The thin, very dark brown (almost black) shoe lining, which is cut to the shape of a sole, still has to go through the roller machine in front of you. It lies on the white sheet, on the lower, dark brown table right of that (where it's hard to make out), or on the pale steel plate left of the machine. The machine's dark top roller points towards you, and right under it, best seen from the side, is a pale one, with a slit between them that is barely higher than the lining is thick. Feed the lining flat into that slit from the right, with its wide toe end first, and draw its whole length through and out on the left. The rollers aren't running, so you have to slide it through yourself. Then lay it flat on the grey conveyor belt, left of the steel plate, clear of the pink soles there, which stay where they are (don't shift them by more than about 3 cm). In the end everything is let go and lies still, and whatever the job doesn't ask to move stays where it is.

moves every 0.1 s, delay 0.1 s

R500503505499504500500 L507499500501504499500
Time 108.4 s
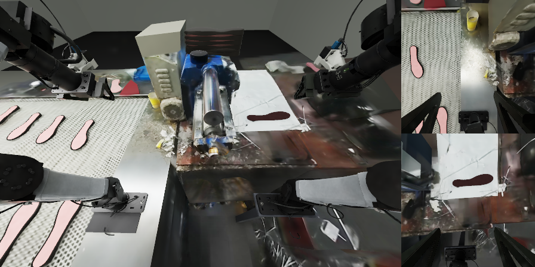C551 R589564339504587549600498495092 L405564344501589546600499499092

R499505509498507501500 L513497501501508499500
R499511518497513501500 L523496502502514498500
R500514525497518500500 L532494502503519496500
R502518530497523500500 L539491502504523495500
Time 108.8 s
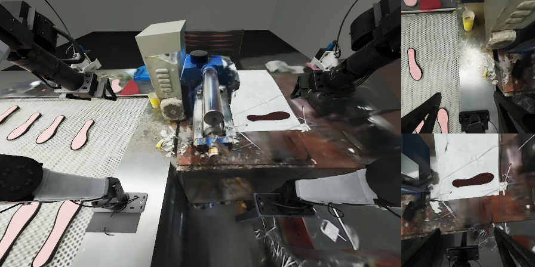C551 R588565341505588547600499492092 L407564344503589545600499495092

R504521532498527499500 L543490502505525495500
R506523534498529499500 L545488503505526495500
R506525533498530499500 L545486503506527494500
R506525533499530499500 L544486503506527494500
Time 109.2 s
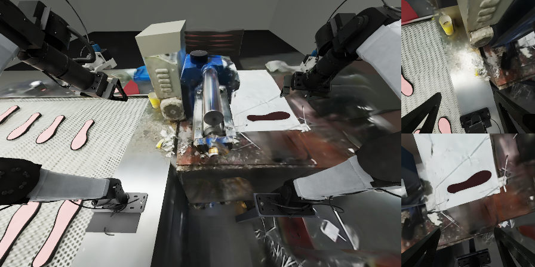C551 R587574353515591539595498469092 L421563344519588544595495469092

R506522533501530498500 L545485502507527494500
R505518533503530498500 L546485501507527493500
R505516533504530498500 L546485501507527493500
R503515532505530498500 L546485501508528493500
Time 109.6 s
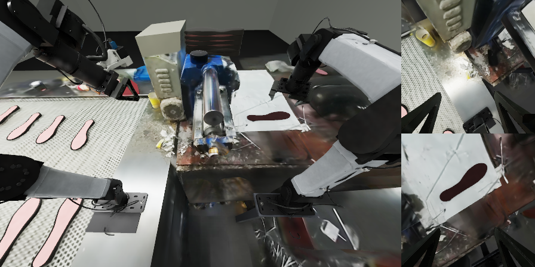C551 R587586362525593528584494446092 L433562345534585540583492445092

R501515531505529497500 L546484501508528493500
R499516529506529497500 L546484500509528492500
R498517527505529496500 L546484500509527492500
R498517525505529496500 L547484499509527492500
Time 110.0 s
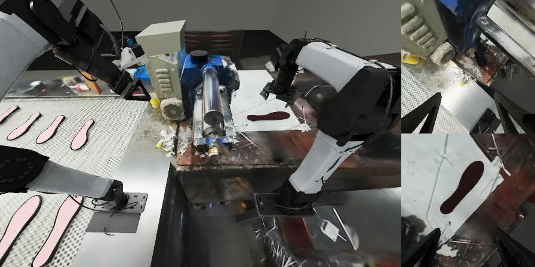C551 R586594370532592520567493426092 L447561345548582531565490425092

R497518526507529495500 L547484499509527492500
R495519524508529494500 L547484498509527491500
R493520523508529493500 L546485497509527491500
R491521522509528493500 L546485496509527490500
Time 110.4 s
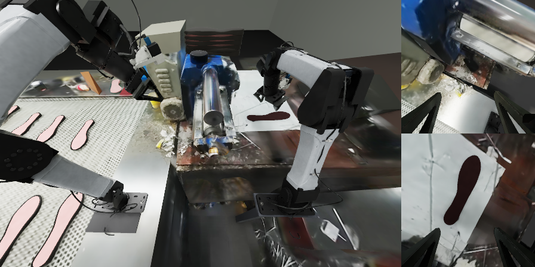C551 R583603377540591511545491411092 L460560344559578521543491410092

R492520521510526492500 L543486496509525490500
R495514516509521493500 L534486497508520491500
R497511515508516494500 L527487497507516492500
R498508514508513494500 L522486497506513493500
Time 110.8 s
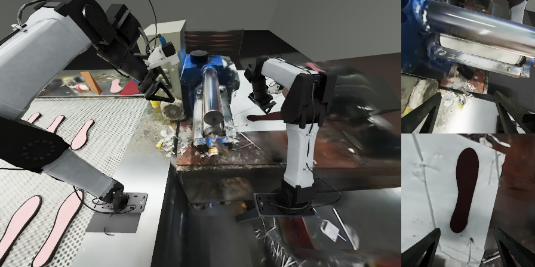C551 R579611382546589505525493403092 L471559343567574510523493403092

R498508513507510495500 L520487497506512493500
R497509510505508495500 L518488498505510494500
R498507510504506496500 L516489498504509494500
R499505510504505496500 L515489499504508494500
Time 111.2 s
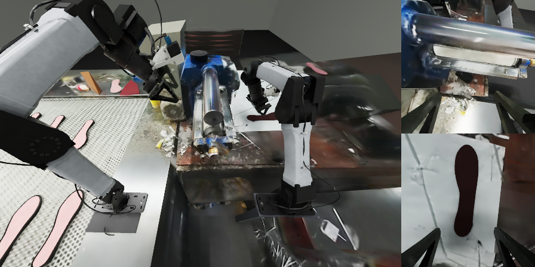C551 R578615384549587504516496401092 L476559343569572506514495401092

R499505509504505496500 L514489498504508494500
R499504508504505496500 L514489498504507495500
R498505508504504496500 L514488498504507495500
R499503508503503496500 L511489499504506495500
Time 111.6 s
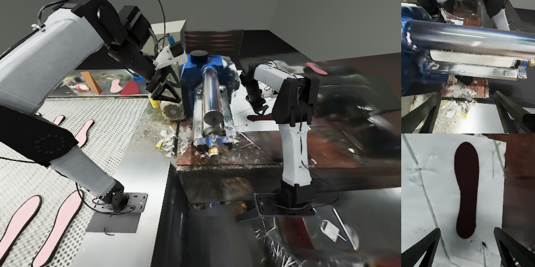C551 R578617385550587503512497401092 L478559343570571504509496401092

R500501507503502496500 L509490499503505495500
R500499506503502496500 L507490499503504495500
R501498505502501497500 L507490499502503495500
R501498505502501497500 L507491499502503496500
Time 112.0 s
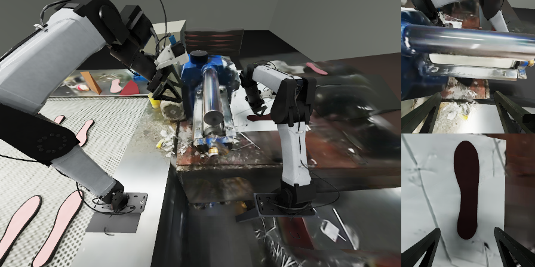C551 R577618386550586503510498400092 L479558343571570503507497400092

R501498506502501497500 L507491499502503496500
R501500504501501497500 L506492499502503496500
R500500502 L504494499501502497500
L502497499
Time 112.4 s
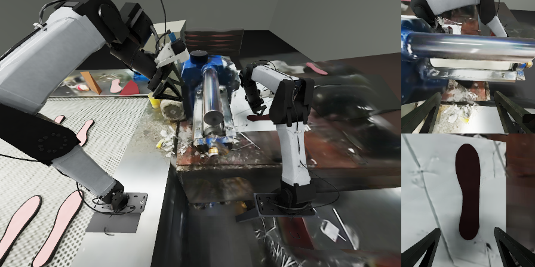C551 R577618387552585504509499400092 L480557342573568502504499400092

hold
hold
hold
hold
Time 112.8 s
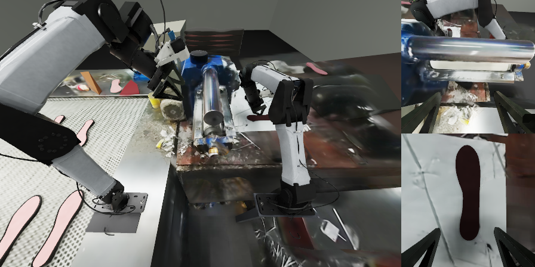C551 R577618387553585504508499400092 L481556342574567502504499400092

hold
R500506498500499501495
R499512497500499501495
R500521494499498500493
R500521492499498500495
R500516492
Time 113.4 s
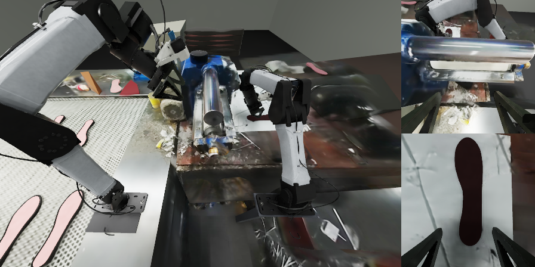C551 R577624387553585504508499400085 L481556342574567502504499400092

R500504494
R500499496
R500499497
R500500497
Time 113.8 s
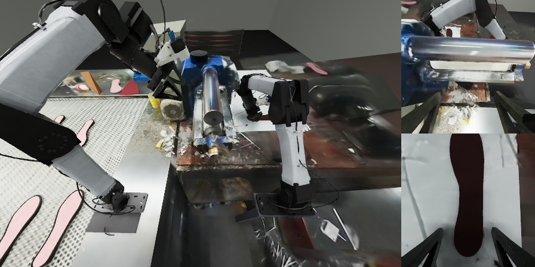C551 R577630387553585503509498400084 L481556342574567502504499400092

R500500496
R500501496
R500502496
R500503496
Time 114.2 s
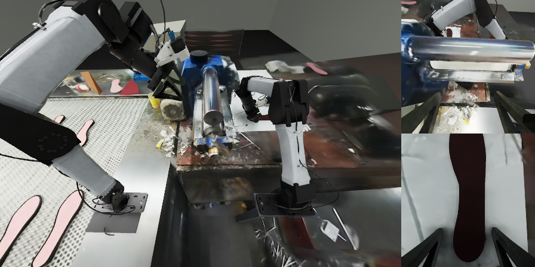C551 R577632387554584504509499400084 L481556342574567502504499400092

R500503495
R500503494
R500503494
R500503494
R500503493
R500503494
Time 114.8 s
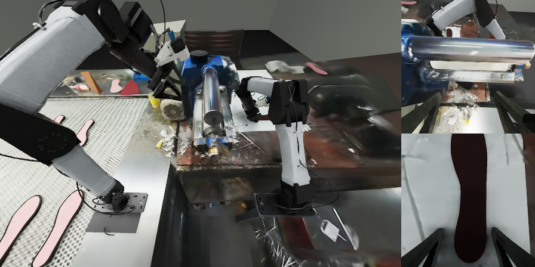C551 R577632387554584506510500400084 L481556342574567502504499400092

R500503494498500502500
R499503495498500502500
R498503496
R498503496
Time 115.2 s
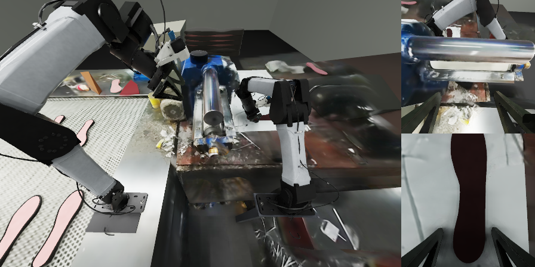C551 R577632387554584506510500401084 L481556342574567502504499400092

R498503497
R498503497
R498502498
R498502498
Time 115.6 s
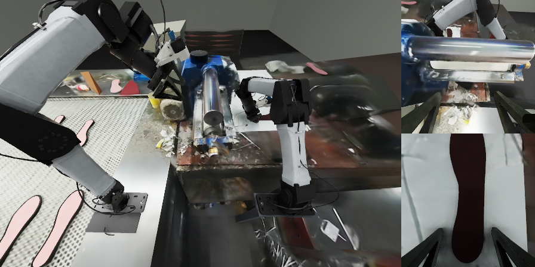C551 R577632386554584506510500401084 L481556342574567502504499400092

R498502499
R499502500
R499502499
R498502499
R498502499
R499502499
R499502499
R499502499
R499502500
R499504500
R499506500
R499506499499500501460
R499506499499500500460
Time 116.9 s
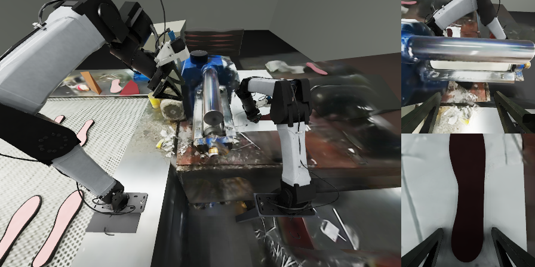C551 R577632386554584506510500401074 L481556342574567502504499400092

R500506500499500500474
R501506500499500499485
R501506500499500499485
R501506500499500499485
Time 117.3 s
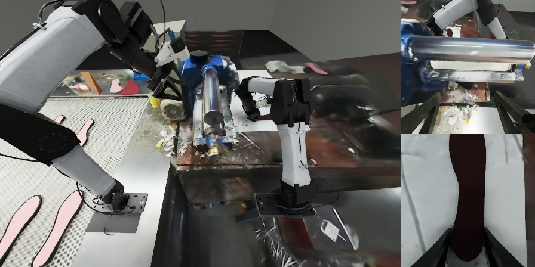C551 R577632386553585506511500401053 L481556342574567502504499400092

R501495500
R501483500500500499490
R505466497501497501490
R509448497503494502490
R513435490505487503490
R521428483506482503490
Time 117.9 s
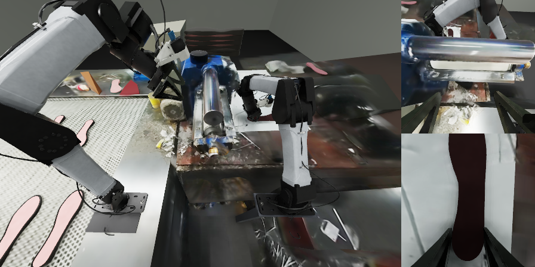C551 R575628382548588503514495401053 L481556342574567502504499400092

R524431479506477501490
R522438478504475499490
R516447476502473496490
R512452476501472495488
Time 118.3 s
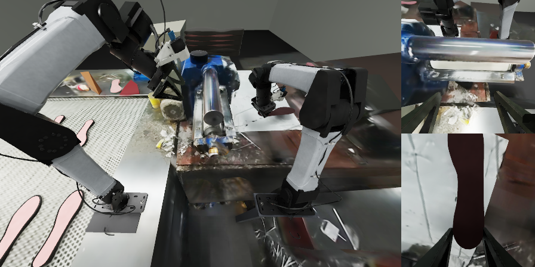C551 R578611372537592513534500406044 L481556342574567502504499400092

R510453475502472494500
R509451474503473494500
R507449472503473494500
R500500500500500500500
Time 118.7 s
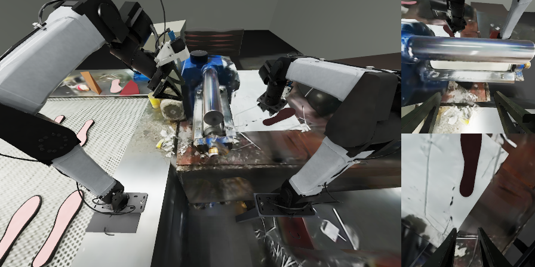C551 R577602362530593521556500417038 L481556342574567502504499400092

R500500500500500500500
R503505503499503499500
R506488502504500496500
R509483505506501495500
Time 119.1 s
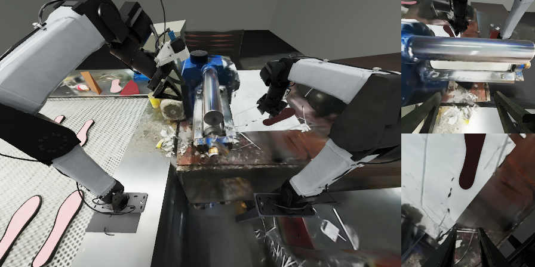C551 R575603358523595518563500422038 L481556342574567502504499400092

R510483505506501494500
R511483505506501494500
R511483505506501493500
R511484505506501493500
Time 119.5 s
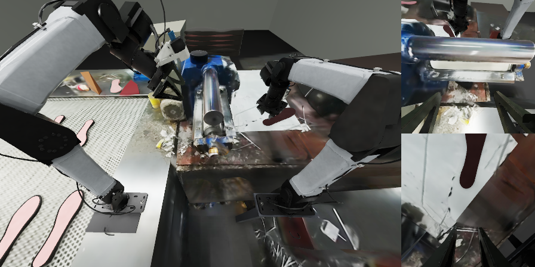C551 R574603358523596519563500422038 L481556342574567502504499400092

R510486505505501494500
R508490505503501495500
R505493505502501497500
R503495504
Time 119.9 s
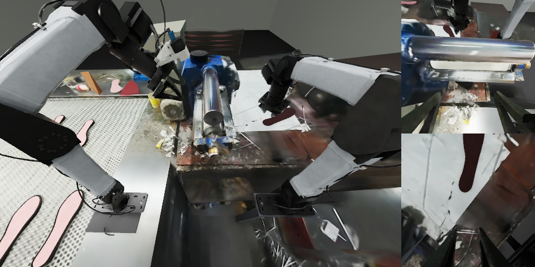C551 R576600359527594522562500422038 L481556342574567502504499400092

R501497503
hold
hold
R500503499
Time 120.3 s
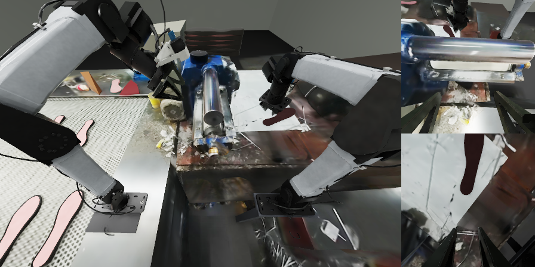C551 R577598360528593524562501421038 L481556342574567502504499400092

R500503499
R500503499
R505505504501501497540
R510507509503502494540
R519511516506504490534
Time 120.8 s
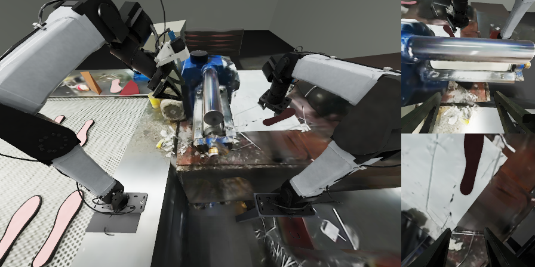C551 R577598361529592525562502421067 L481556342574567502504499400092

R527518517506506486516
R534524516506508482508
R536526515505508481500
R528521506501507485500
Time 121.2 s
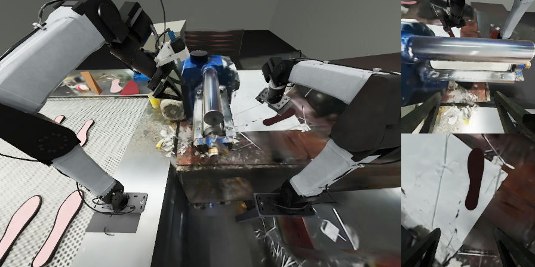C551 R584600370541584536558506419091 L481556342574567502504499400092

R527519503500506485500
R524516506503506485500
R524518505502506485500
R518517498498505489500
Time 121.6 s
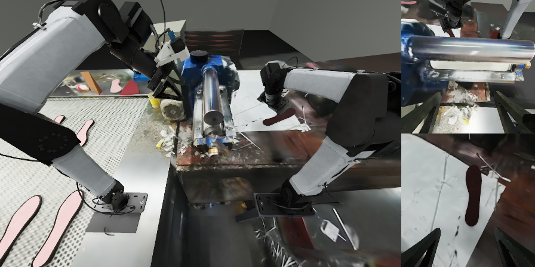C551 R590603376554574539553506416091 L481556342574567502504499400092

R517517496498504491500
R515515498500504492500
R514517497499504492500
R513519496498504493500
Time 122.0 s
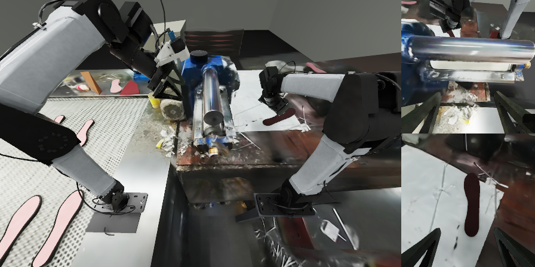C551 R594604378561568540550505414091 L481556342574567502504499400092

R512518496498503493500
R512517495498503494500
R512517495497503494500
R511517495497503495500
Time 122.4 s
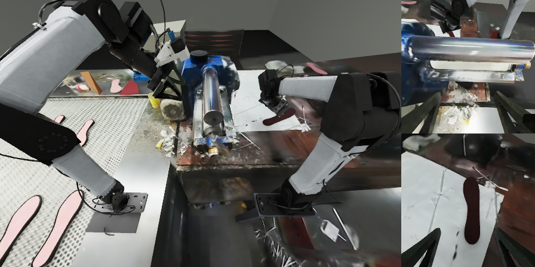C551 R597606379566564540549505413092 L481556342574567502504499400092

R508516494497502496500
R506515492496501497500
R505513492496501498500
R504513492496501498500
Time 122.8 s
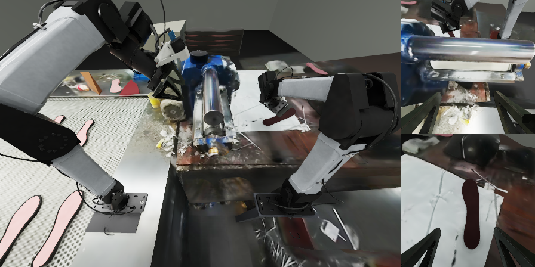C551 R598607380568562540548504412092 L481556342574567502504499400092

R504513492496501498500
R504513492496501498500
R503511494497501499500
R502507497
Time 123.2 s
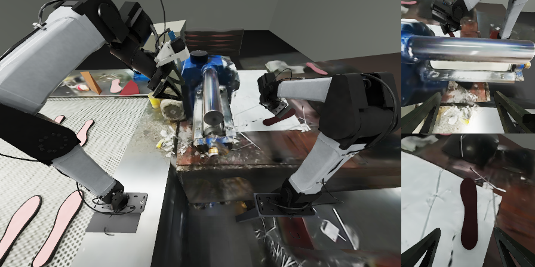C551 R598609378569562538547502412092 L481556342574567502504499400092

R501503499
hold
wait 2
R499510500499500501500
R499520500498499503500
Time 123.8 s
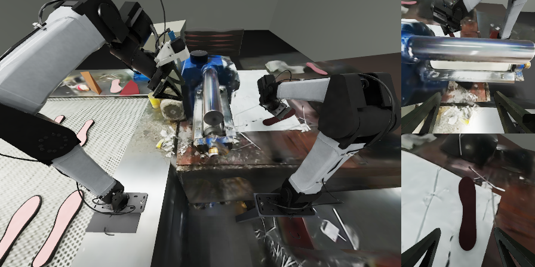C551 R599610378569562537547501412092 L481556342574567502504499400092

R498533499496499504493
R497538498496499505493
R495535499497498505500
R495530500498498505500
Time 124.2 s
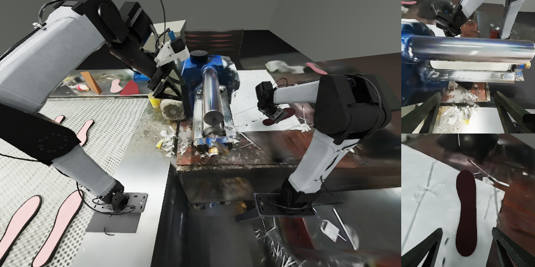C551 R599619378569564535547499412086 L481556342574567502504499400092

R496524501499498504500
R496520501499499504500
R496518500499499503500
R496514501500499503500
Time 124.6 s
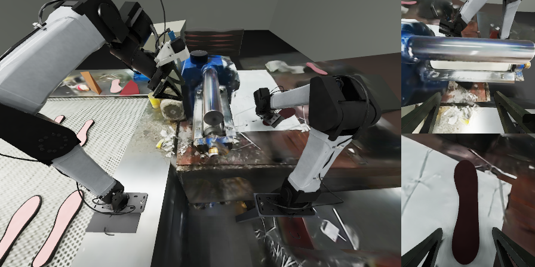C551 R599626377568565535547498412086 L481556342574567502504499400092

R496513501500499503500
R496512501500499503500
R496512501500499503500
R496512500500499503500
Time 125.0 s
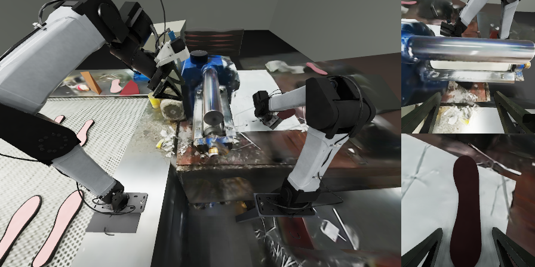C551 R599630377568565535547498412085 L481556342574567502504499400092

R496509500500499503500
R496506501500499503500
R496506500499499503500
R496506500499499503500
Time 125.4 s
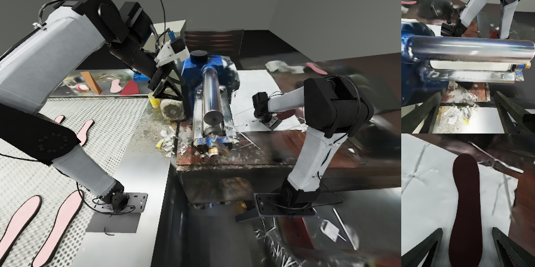C551 R599632377568565535547499412085 L481556342574567502504499400092

R496506500499499503500
R496506500499499503500
R496506500499499503500
R496506500499499503500
R496506500499498503500
R497505500499498502500
R497505500
R498504499
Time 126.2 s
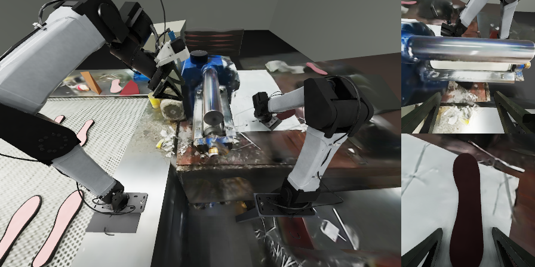C551 R599632378567565536547500412085 L481556342574567502504499400092

R498504499
R498504499
R498504499
R498504499
R498504499
R498504499
R498504499
R498504499
R498503499
R498502499
R498502499498499501460
R498502499498499501460
R499502498498499501472
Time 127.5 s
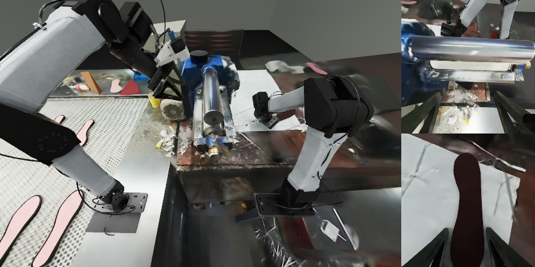C551 R599632378567565536547501412059 L481556342574567502504499400092

R499502499499500501484
R499502498499500501485
R499501499499500501485
R499495499500500501490
R499488499502500500490
R499475500504500500490
R499462500507500499490
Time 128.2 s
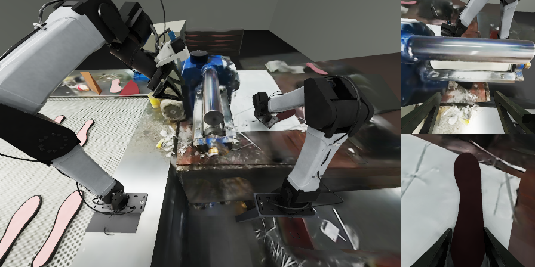C551 R599632378566566536547500412053 L481556342574567502504499400092

R499462502508500499490
R501466504509500498490
R503468505509501496490
R505469505508502495490
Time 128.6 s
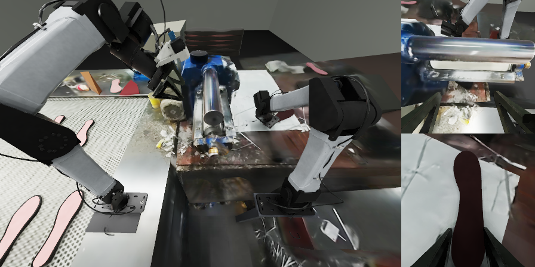C551 R597630376563569536549501413053 L481556342574567502504499400092

R505469506509502495490
R505469506509502495490
R505472506508503495490
R505479504506503495490
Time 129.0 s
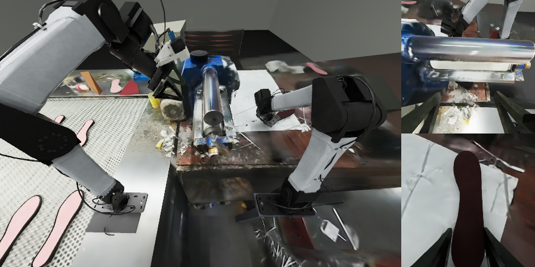C551 R597628377562568538550503413053 L481556342574567502504499400092

R504488503503502496490
R503491503502502497490
R502493503502501498490
R501494504
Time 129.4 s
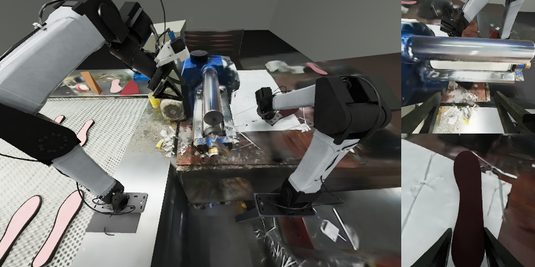C551 R599624377566565538548503412053 L481556342574567502504499400092

R500495504
R499496504
R499496504
R499497503
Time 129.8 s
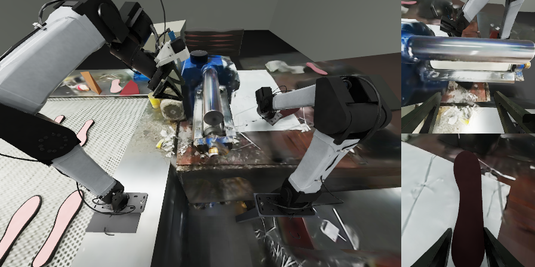C551 R599623377567564539547503412053 L481556342574567502504499400092

hold
hold
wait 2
R500489499
R500478498499500499490
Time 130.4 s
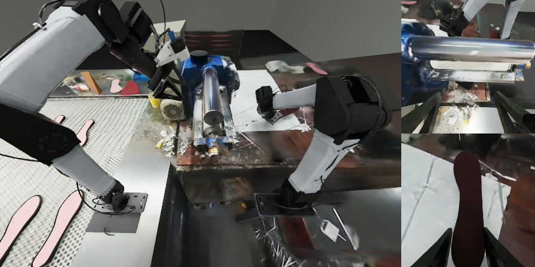C551 R599622377567563539547504412053 L481556342574567502504499400092

R499461493497497498490
R499451488495494497490
R493447480493488497490
R488448475491483498490
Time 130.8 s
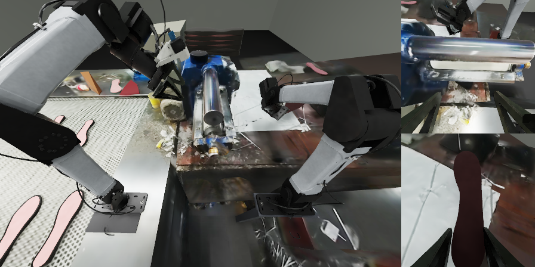C551 R599609374567564538550500413053 L481556342574567502504499400092

R482459472490478501490
R478469473490475504490
R476480473490473505490
R474489472489471506490
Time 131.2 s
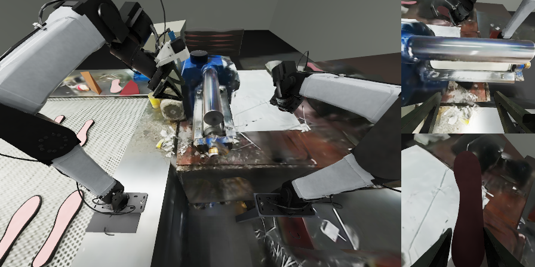C551 R596591364560565547565496424053 L481556342574567502504499400092

R473498471489470506490
R473505469489470506490
R474507469490470505490
R475507469491469505490
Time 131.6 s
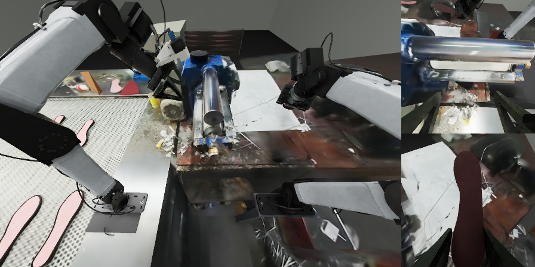C551 R590581355543568560583498444053 L481556342574567502504499400092

R477505468493470504490
R478504467494470504490
R478502466496470502490
R479500465497469501490
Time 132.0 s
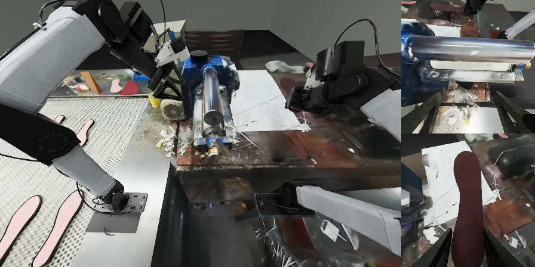C551 R585574343524568570595499467053 L481556342574567502504499400092

R479497462498469499490
R478494461500469498490
R476487459501469496490
R474478456502468494490
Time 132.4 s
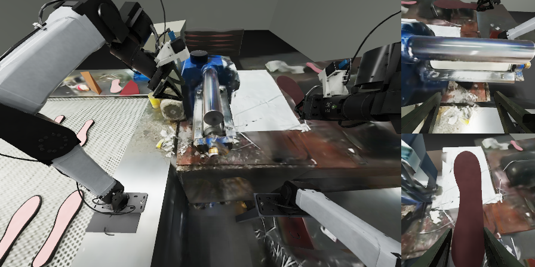C551 R583569330512565575599497487053 L481556342574567502504499400092

R471475463502468494490
R469475470501467495490
R472485484500473497490
R472489496500472500490
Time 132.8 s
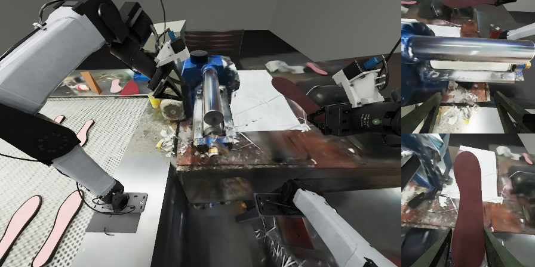C551 R578560312499565576598487513053 L481556342574567502504499400092

R472494502496471503490
R474497508495471506490
R475497514497472508490
R477499516498474509490
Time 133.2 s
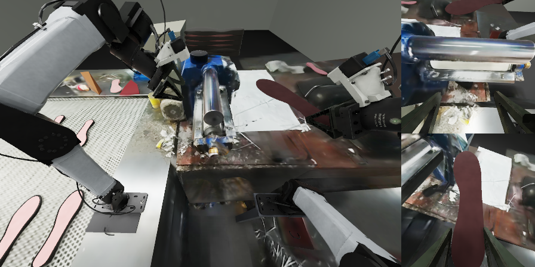C551 R572558310483568571592486536053 L481556342574567502504499400092

R478499516499477510490
R480501515500479510490
R481502514499481511490
R481503513499482511490
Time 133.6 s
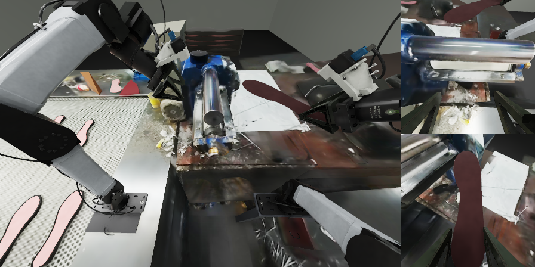C551 R568557314469569566585489551053 L481556342574567502504499400092

R481504513499483512490
R482506512498484511490
R483507511498486511490
R486508510497488511490
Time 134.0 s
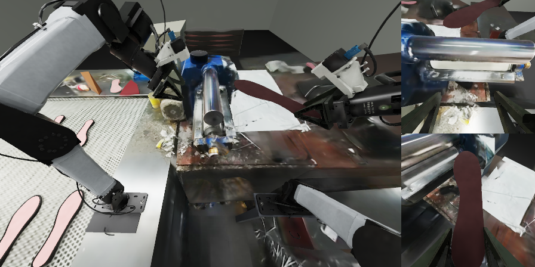C551 R565558317459567561578492562053 L481556342574567502504499400092

R487510509497490510490
R488513509496491510490
R488514509496491510490
R489513508495492510490
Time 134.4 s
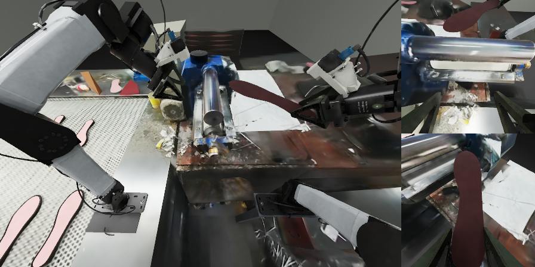C551 R564559319453566558573492568053 L481556342574567502504499400092

R490510507495494509490
R491508505496495509490
R491508504496496509490
R491508504496496509490
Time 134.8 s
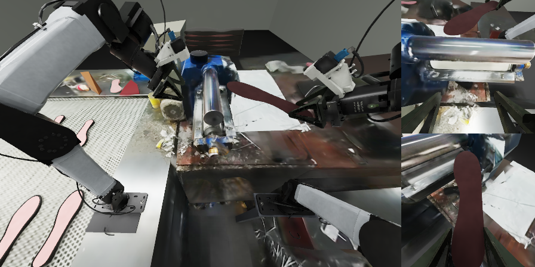C551 R563560320451566557571493570053 L481556342574567502504499400092

R492508504496496509490
R493505503497497507490
R495502502498498505490
R496500501500498503490
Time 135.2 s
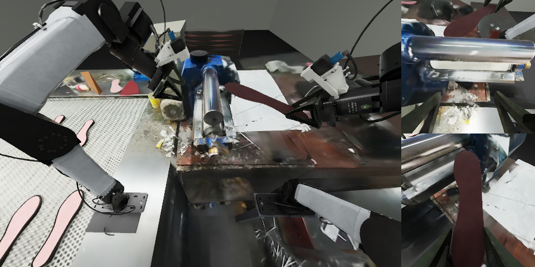C551 R562562320446565553570499572053 L481556342574567502504499400092

R498499500
hold
hold
hold
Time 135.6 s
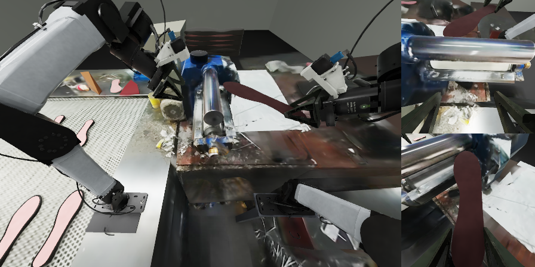C551 R561561321444563553569500573053 L481556342574567502504499400092

hold
R502504502498500499490
R503507504498499498490
R503510506497497497490
R503511507497496496490
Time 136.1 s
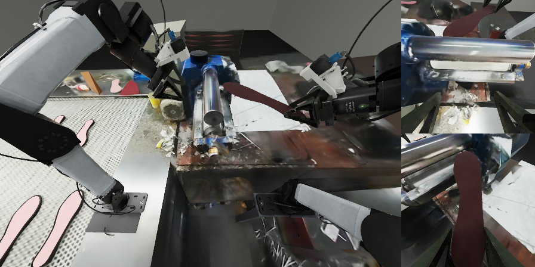C551 R561562321443564551568502573053 L481556342574567502504499400092

R502509505498497496490
R501506502499498496490
R500503499500498497490
R499502499500498497490
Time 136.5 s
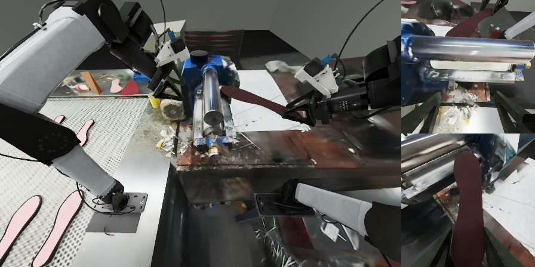C551 R561564323441566547565503576053 L481556342574567502504499400092

R498502499501498497490
R498502498500498497490
R497502498500498497490
R496502497500497497490
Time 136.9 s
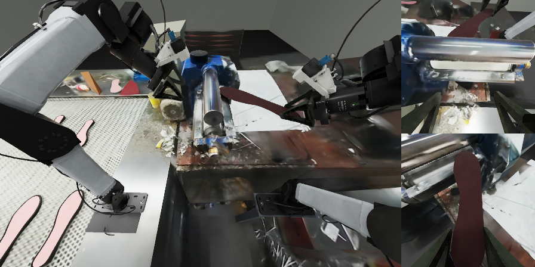C551 R559565323440566546563503578053 L481556342574567502504499400092

R495502497500496497490
R494502497500496498490
R493502496500496498490
R492502496500495498490
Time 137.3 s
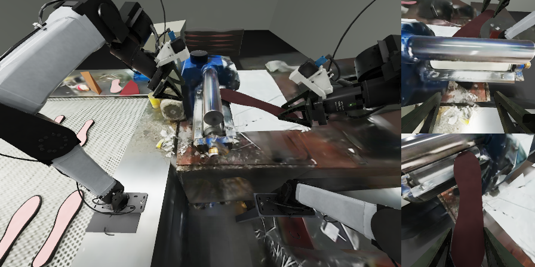C551 R557565322438566543558502581053 L481556342574567502504499400092

R491502496500494498490
R490502496500494498490
R487501499500492498490
R485501503501491498490
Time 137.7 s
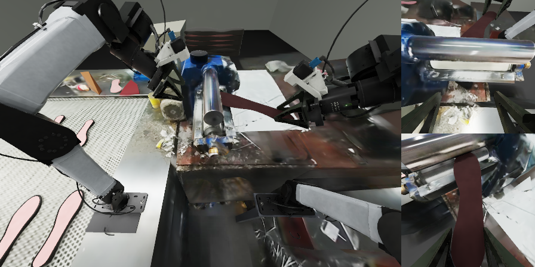C551 R554565321436566538553502585053 L481556342574567502504499400092

R483500509501489498490
R482500513500488498490
R480498517501488498490
R478495519503487498490
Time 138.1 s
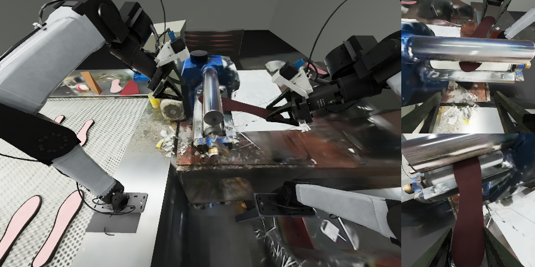C551 R546566323430566526539504592053 L481556342574567502504499400092

R477495521503487498490 L502500499500500501500
R476493521504486498490 L505501498
R476493522504487499490 L508502497500499503500
R478494520505488499490 L508503498500498503500
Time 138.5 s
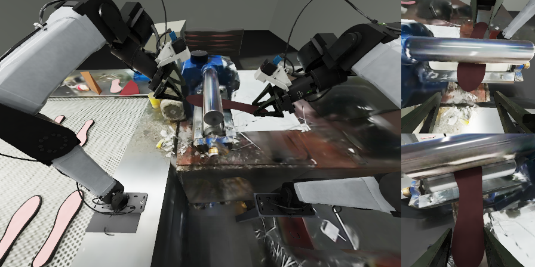C551 R538567330427567513524507597053 L482556341574568501503499400092

R481493517505490499490 L507503499500498503500
R483492515505492500490 L505503500500497503500
R486492512505493500490 L505503500500498503500
R489492510504495500490 L504503500500498503500
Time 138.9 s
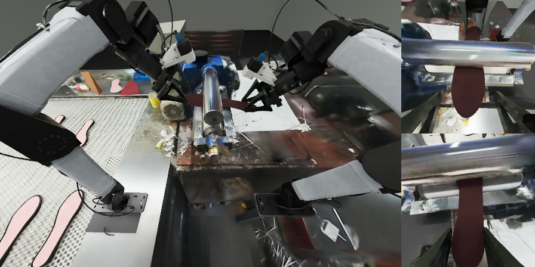C551 R532568335426567506513506599053 L484557340572569501503499400092

R490492509504496500490 L503502501500498502500
R492492508504496500490 L503502502500498502500
R492492507503496500490 L503501502
R492492507503496500490 L504501502
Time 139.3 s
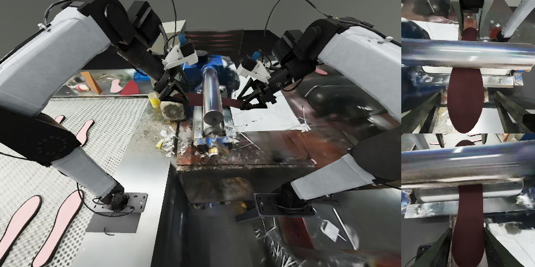C551 R529568338426567503508505600053 L485557339571570501503499400092

R493493506503497500490 L504501502501498502500
R495493504503498500490 L503501503
R497493503503499500490 L501501504
R498493503503499500490 L500500504
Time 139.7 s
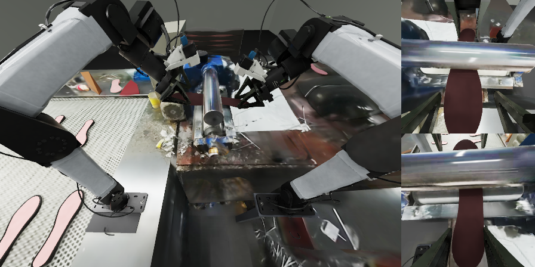C551 R527567339426567501506505600053 L486558339570571501503499400092

R498493502 L501500504
R498493502 L501500504
R499493502 L501500502
R499493502 L501499501
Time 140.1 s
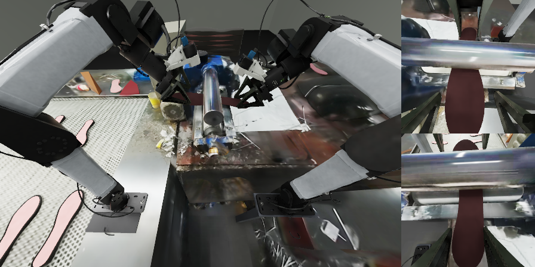C551 R527567339426567501505504600053 L486558339569572502505499400092

R499494501 L501497500
R499495501 L500497500
R500495500 L500498500
R499495500
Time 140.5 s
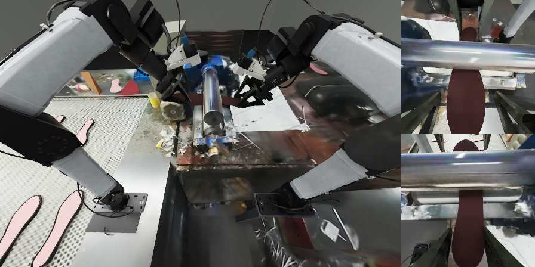C551 R527567339427568501504503600053 L486558340569572503505499400092

R499496500
R500496500
R500496500
R499496500
R498496499
R498496499
R499497500
R499497500
R499497499
R499497499
R499497499
R499497499 L501502501500500502500
R499497499 L502503502500499505500
R499498499 L502507502500499506500
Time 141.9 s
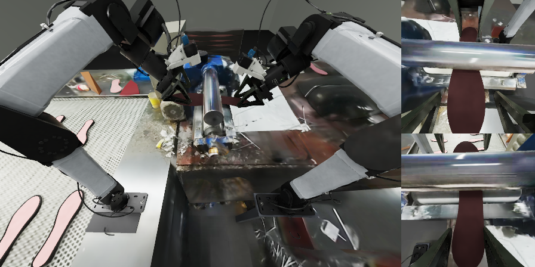C551 R527567340427568502504502600053 L486557340570572503505500400092

R499498499 L501510502500499506500
R499498499 L499511502500499505500
R499498499 L499512502500499505500
R499498499 L500513501499499505500
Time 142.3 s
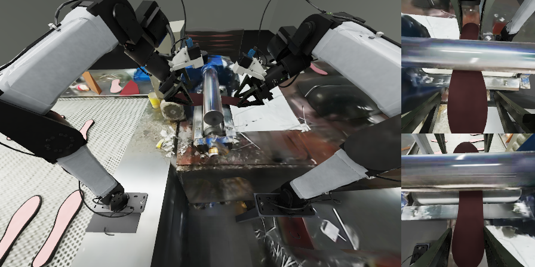C551 R527566340427568502505502600053 L487559341566575504505500400092

R499498499 L500515501499499505500
R499498499 L500514501499499505500
L499512501498499504500
L499510500498499503500
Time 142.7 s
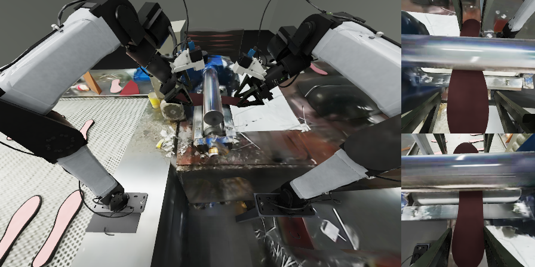C551 R526566339426568502505503600053 L487560341564576504505501400092

L499509500498499503500
L499508500498499502500
L499508500498499502500
L499508499498499502500
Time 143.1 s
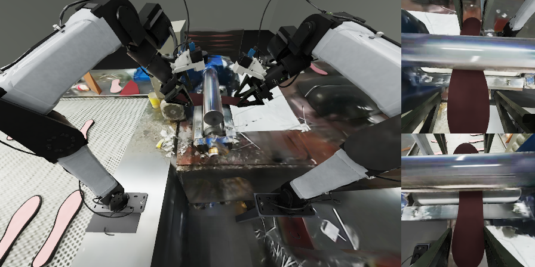C551 R526566339426568502505503600053 L487561341564577504505501400092

L500505500
L500503500
hold
hold
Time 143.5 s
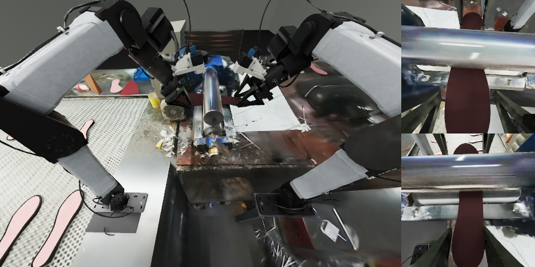C551 R526566339426568502505503600053 L487563341562578504506500400092

L500501500
L500503500
L499502499
L499499498
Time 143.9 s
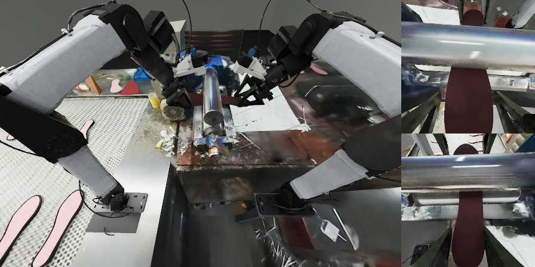C551 R526566339426568502505502600053 L487564341562578503506499400092

L499496498
L499495498
L499495498
L499495498
L499495498
L499495498
L499495498
L499495498
L499496498
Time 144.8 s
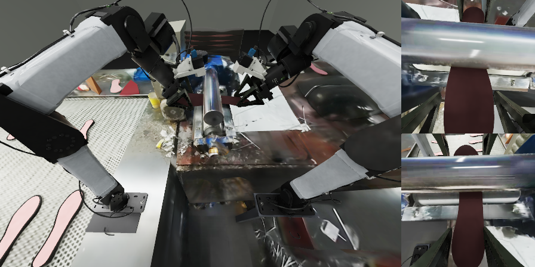C551 R526566339426567502505502600053 L487565341562579503506499400092

L499497499
hold
hold
L500501500500500500465
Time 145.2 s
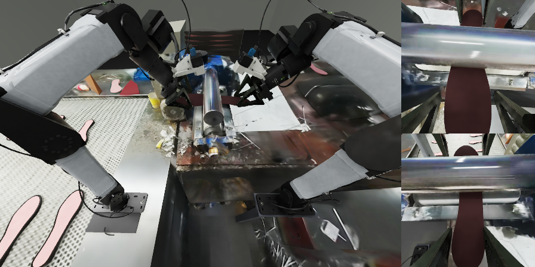C551 R526566339426567502505502600053 L487564341562578504506500400092

L500501500500500500465
L500501500500500500484
L500501500500500500485
L500501500500500500485
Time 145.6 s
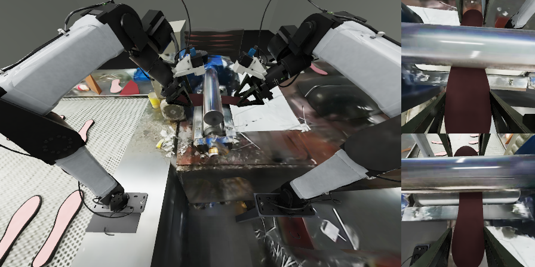C551 R526566339426567502505502600053 L487564341562578504506500400072

L500501500500500500485
hold
hold
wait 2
R501501500500500499523
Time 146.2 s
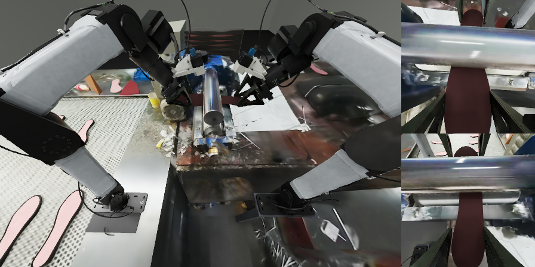C551 R526566339426567502505502600053 L487564341563578504506500400072

R500501500500500499523
R502503501500501498516
R506515505498502493500
R507521508497503491500
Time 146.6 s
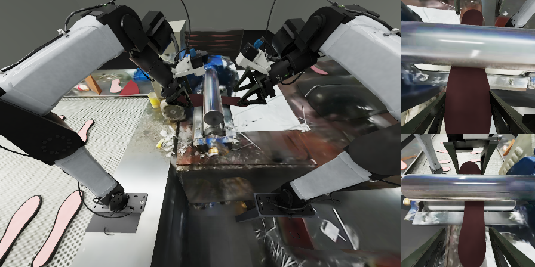C551 R524560337421561502502500600075 L487564341562578504506500400072

R507521508497502491500
R510515508497503492500 L495500500
R513506507498504494500 L490501500
R517491504500507498500 L481502500500499500490
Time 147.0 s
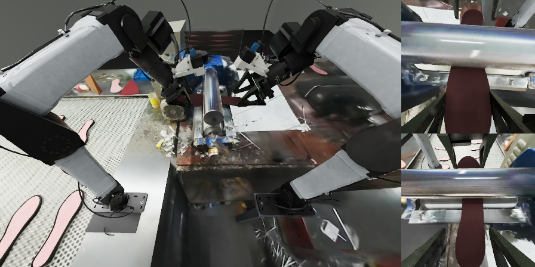C551 R525563338423564501503503600075 L487564341562578504506500400072

R521478505502511501500 L474503500
R525471503502516504500 L468503500501498500490
R525466500503520507500 L465503498501497501490
R518471497502515507500 L464502496501496501490
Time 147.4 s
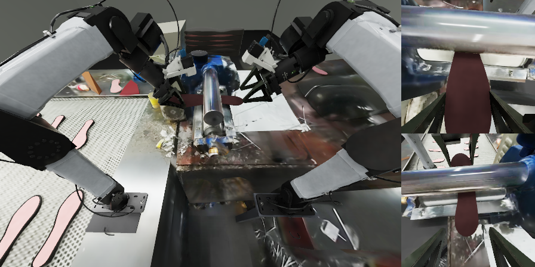C551 R531559341423563510514502599075 L480564341563577506509500400072

R509482495500509505500 L464502496500496500490
R503496498497505502500 L465502494500496500490
R503501500497504501500 L466502493500496500490
R503501500497503500500 L467502490500495499490
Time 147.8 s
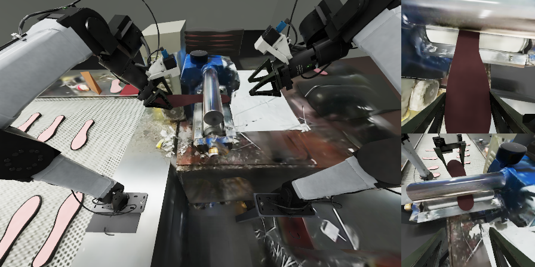C551 R534553340421559518522500597075 L468565340563577511516501401072

R503502500498503500500 L468502489499494499490
R503502500 L467501486499493499490
R502502499 L467501485500493499490
R502501499 L466501480500492499490
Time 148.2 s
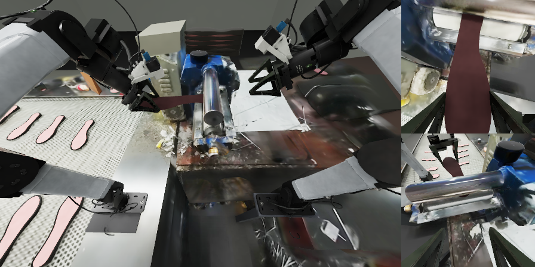C551 R534553340421559519524502597075 L457565336562577516524501403072

L466500476500490499490
L475499480500493498490
L473498486501489496490
L467499492502485494490
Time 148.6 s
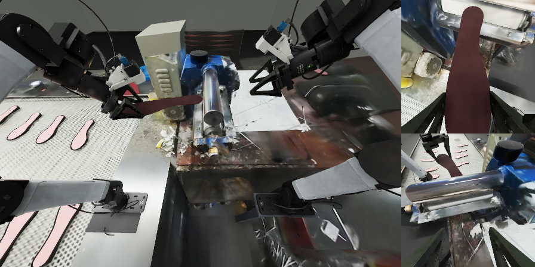C551 R535553340421559519525502597075 L446565330559577525536503407072

L474500494501488494490
L476503497502489494490
L473508501502488494490
L473509503502488495490
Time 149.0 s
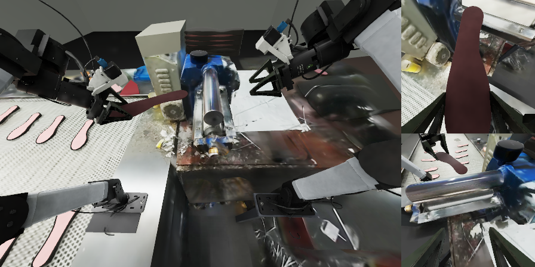C551 R535553340421559519525502597075 L434566329555574538553504415072

L473511505503490496490
L472515506503491497490
L468519508502490498490
L478513506502494498490
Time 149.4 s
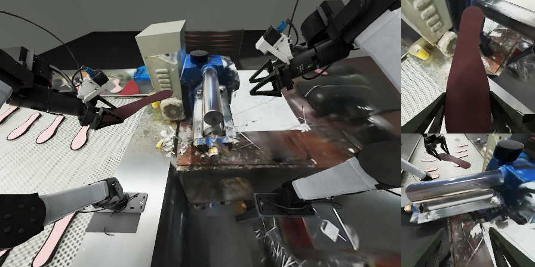C551 R535553340421559519525502597075 L423571330549573547566504425072

L479515505501495498490
L476519506501494498490
L470525507499492499490
L478519506499495498490
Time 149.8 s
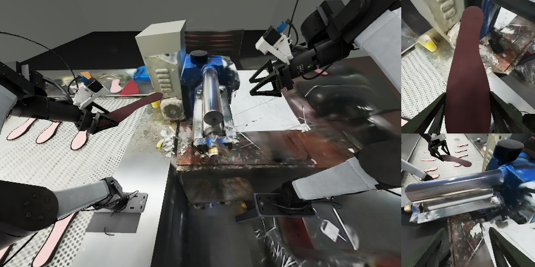C551 R535553340421559519525502597075 L414578332543573553573505432072

L478521506498496498490
L474525506498495499490
L470530506497493499490
L477524504497495498490
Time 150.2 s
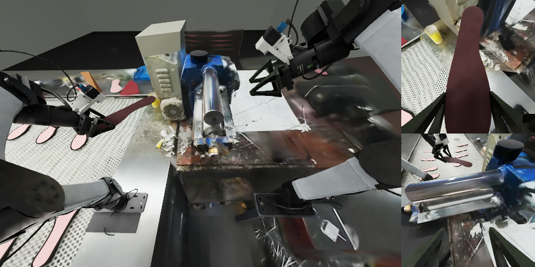C551 R535553340421559519525502597075 L405585334539574555578505438072

L477525503496495498490
L474528504496495499490
L469533504495493499490
L477527502496495499490
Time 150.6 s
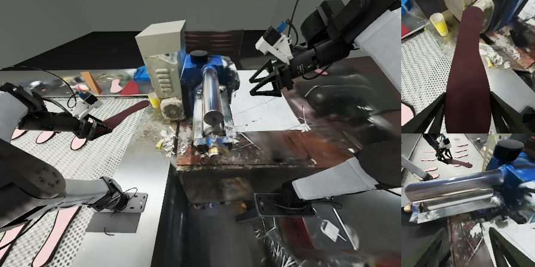C551 R535553340421559519525502597075 L397592336535575556582504444072

L477527501496495498490
L474529503497494498490
L470535504496492498490
L479528501495494498490
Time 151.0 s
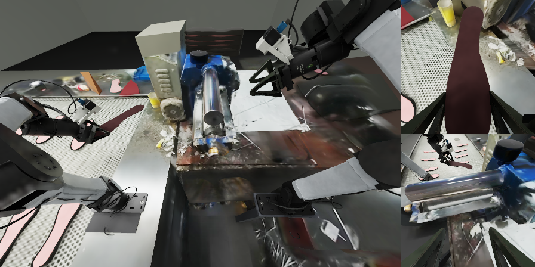C551 R535553340421559519525502597075 L388601337530577557586504449072

L479527501496493497490
L474529504497492497490
L470536504496490496490
L480530501495492495490
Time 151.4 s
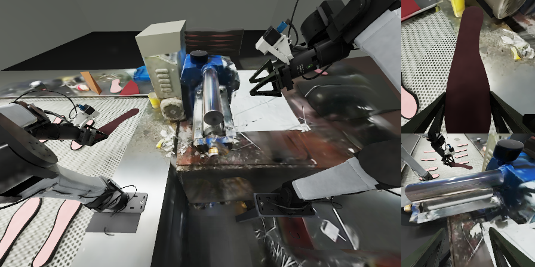C551 R535553340421559519525502597075 L380609340525578558589505455072

L480529502496491495490
L476529505498490496490
L472535506498488495490
L481530501497490494490
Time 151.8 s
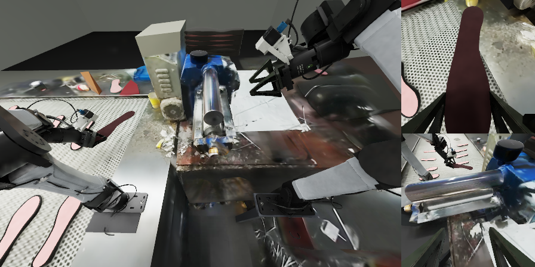C551 R535553340421559519525502597075 L372616342521578559592506461072

L483531502498490494490
L480533504500489495490
L478538505500488493490
L485533501499490492490
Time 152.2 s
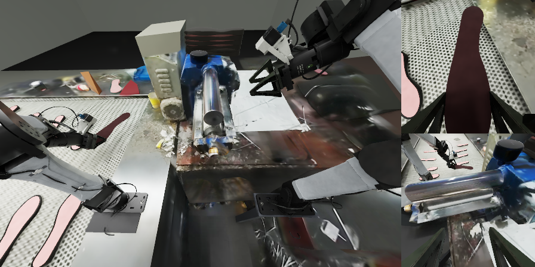C551 R535553340421559519525502597075 L363625346514577563595507471072

L493531498499493493490
L497528497499495494490
L500529496499496494490
L501526496498497494490
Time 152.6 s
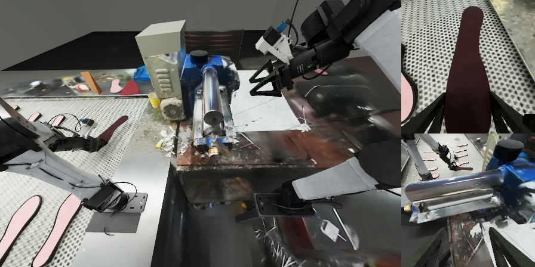C551 R535553340421559519525502597075 L360634347511576564597506476072

L501522496499497494490
L500519497499497495490
L501518496499497495490
L502517496499498495490
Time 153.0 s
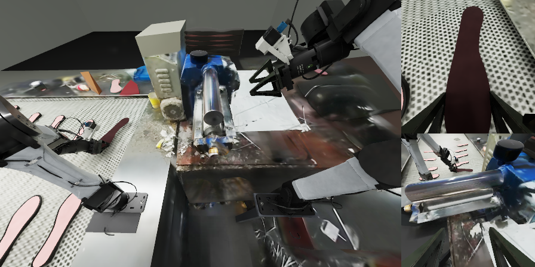C551 R535553340421559519525502597075 L359638347511576564597505478072

L502517496499498495490
L501517496499498495490
L502515496499498495490
L502512496499498495490
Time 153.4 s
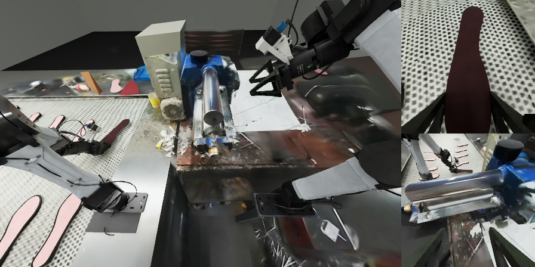C551 R535553340421559519525502597075 L359641347511576564598504478072

L502509496499498496490
L502508496499499496490
L502508496499499496490
L502508496499499496490
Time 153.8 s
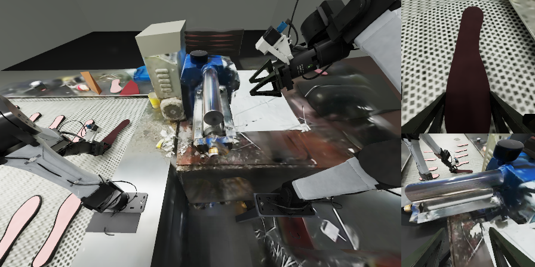C551 R535553340421559519525502597075 L359642347511576564598504479072

L502507497500499496490
L502503499
hold
hold
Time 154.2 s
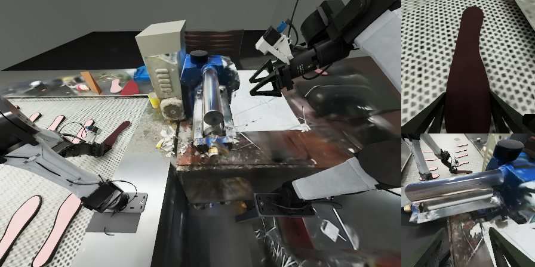C551 R535553340421559519525502597075 L359644346512576563598501480072

hold
hold
hold
hold
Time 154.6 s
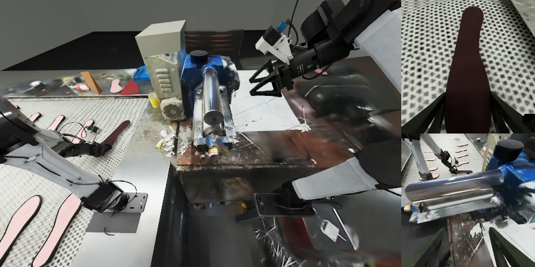C551 R535553340421559519525502597075 L359644346513576564598500480072

hold
L500498499499500500520
L500495499499500500520
L499493500500500501514
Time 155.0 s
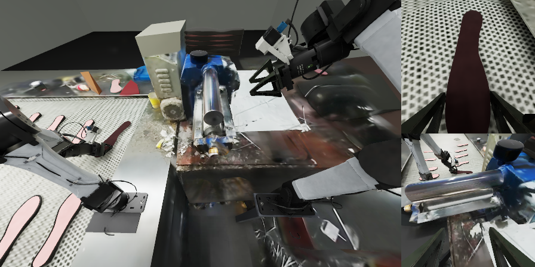C551 R535553340421559519525502597075 L360644346514576564598500480084

L497491501
L497480501
L496469500
L492451499502500504500
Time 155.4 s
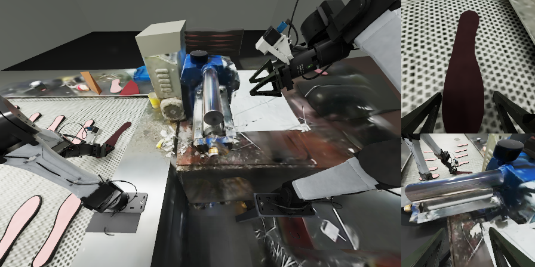C551 R535553340421559519525502597075 L362644344516577562598495480091

L486437499504500507500
L481428495505501509500
L481425490505502510500
L483445495505502510500
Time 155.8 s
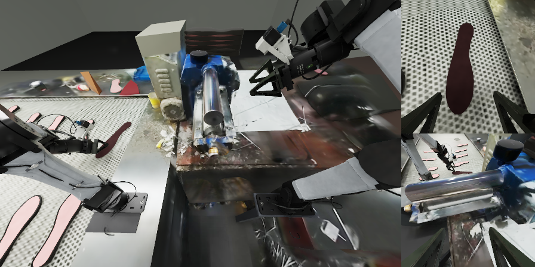C551 R535553340421559519525502597075 L362629340518578560598490482091

L486465502506503511500
L492481504504503508500
L495485503503502506500
L494486503502502506500
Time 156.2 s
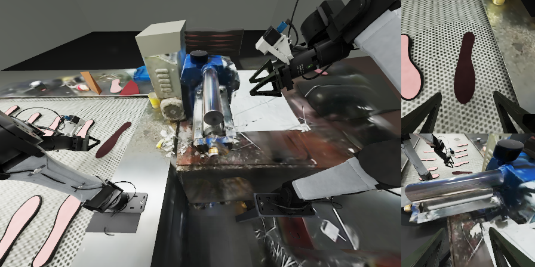C551 R535553340421559519525502597075 L359621339516577562598495482091

L495486503502502506500
L494486503502502505500
L495489502502501504500
L497494501
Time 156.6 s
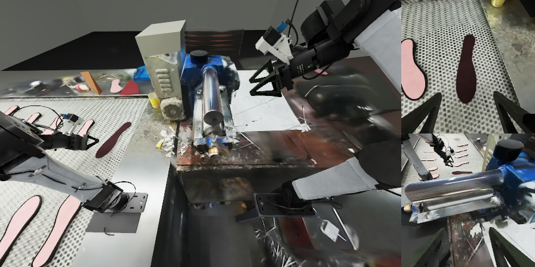C551 R535553340421559519525502597075 L359619340514576563598499480091

hold
hold
hold
hold
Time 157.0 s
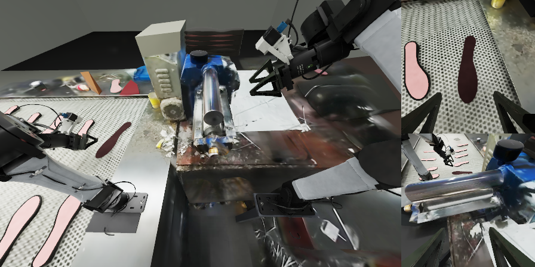C551 R535553340421559519525502597075 L358618340513576564598500480091

hold
hold
hold
hold
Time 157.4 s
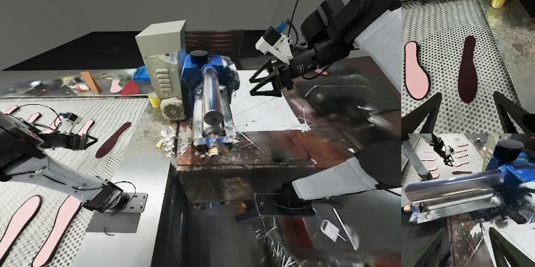C551 R535553340421559519525502597075 L358618340513576564598500480091

hold
hold
hold
hold
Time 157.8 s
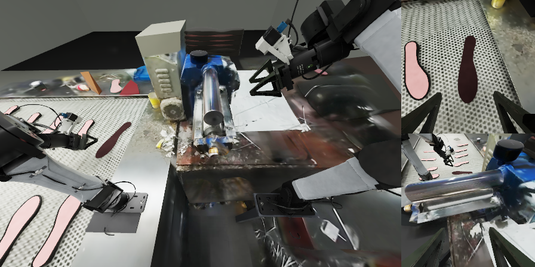C551 R535553340421559519525502597075 L358618340513576564598500480091

hold
hold
hold
hold
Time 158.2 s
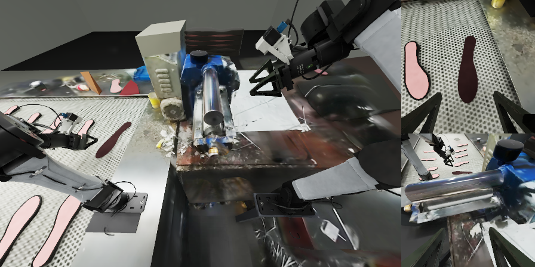C551 R535553340421559519525502597075 L358618340513576564598500480091

done
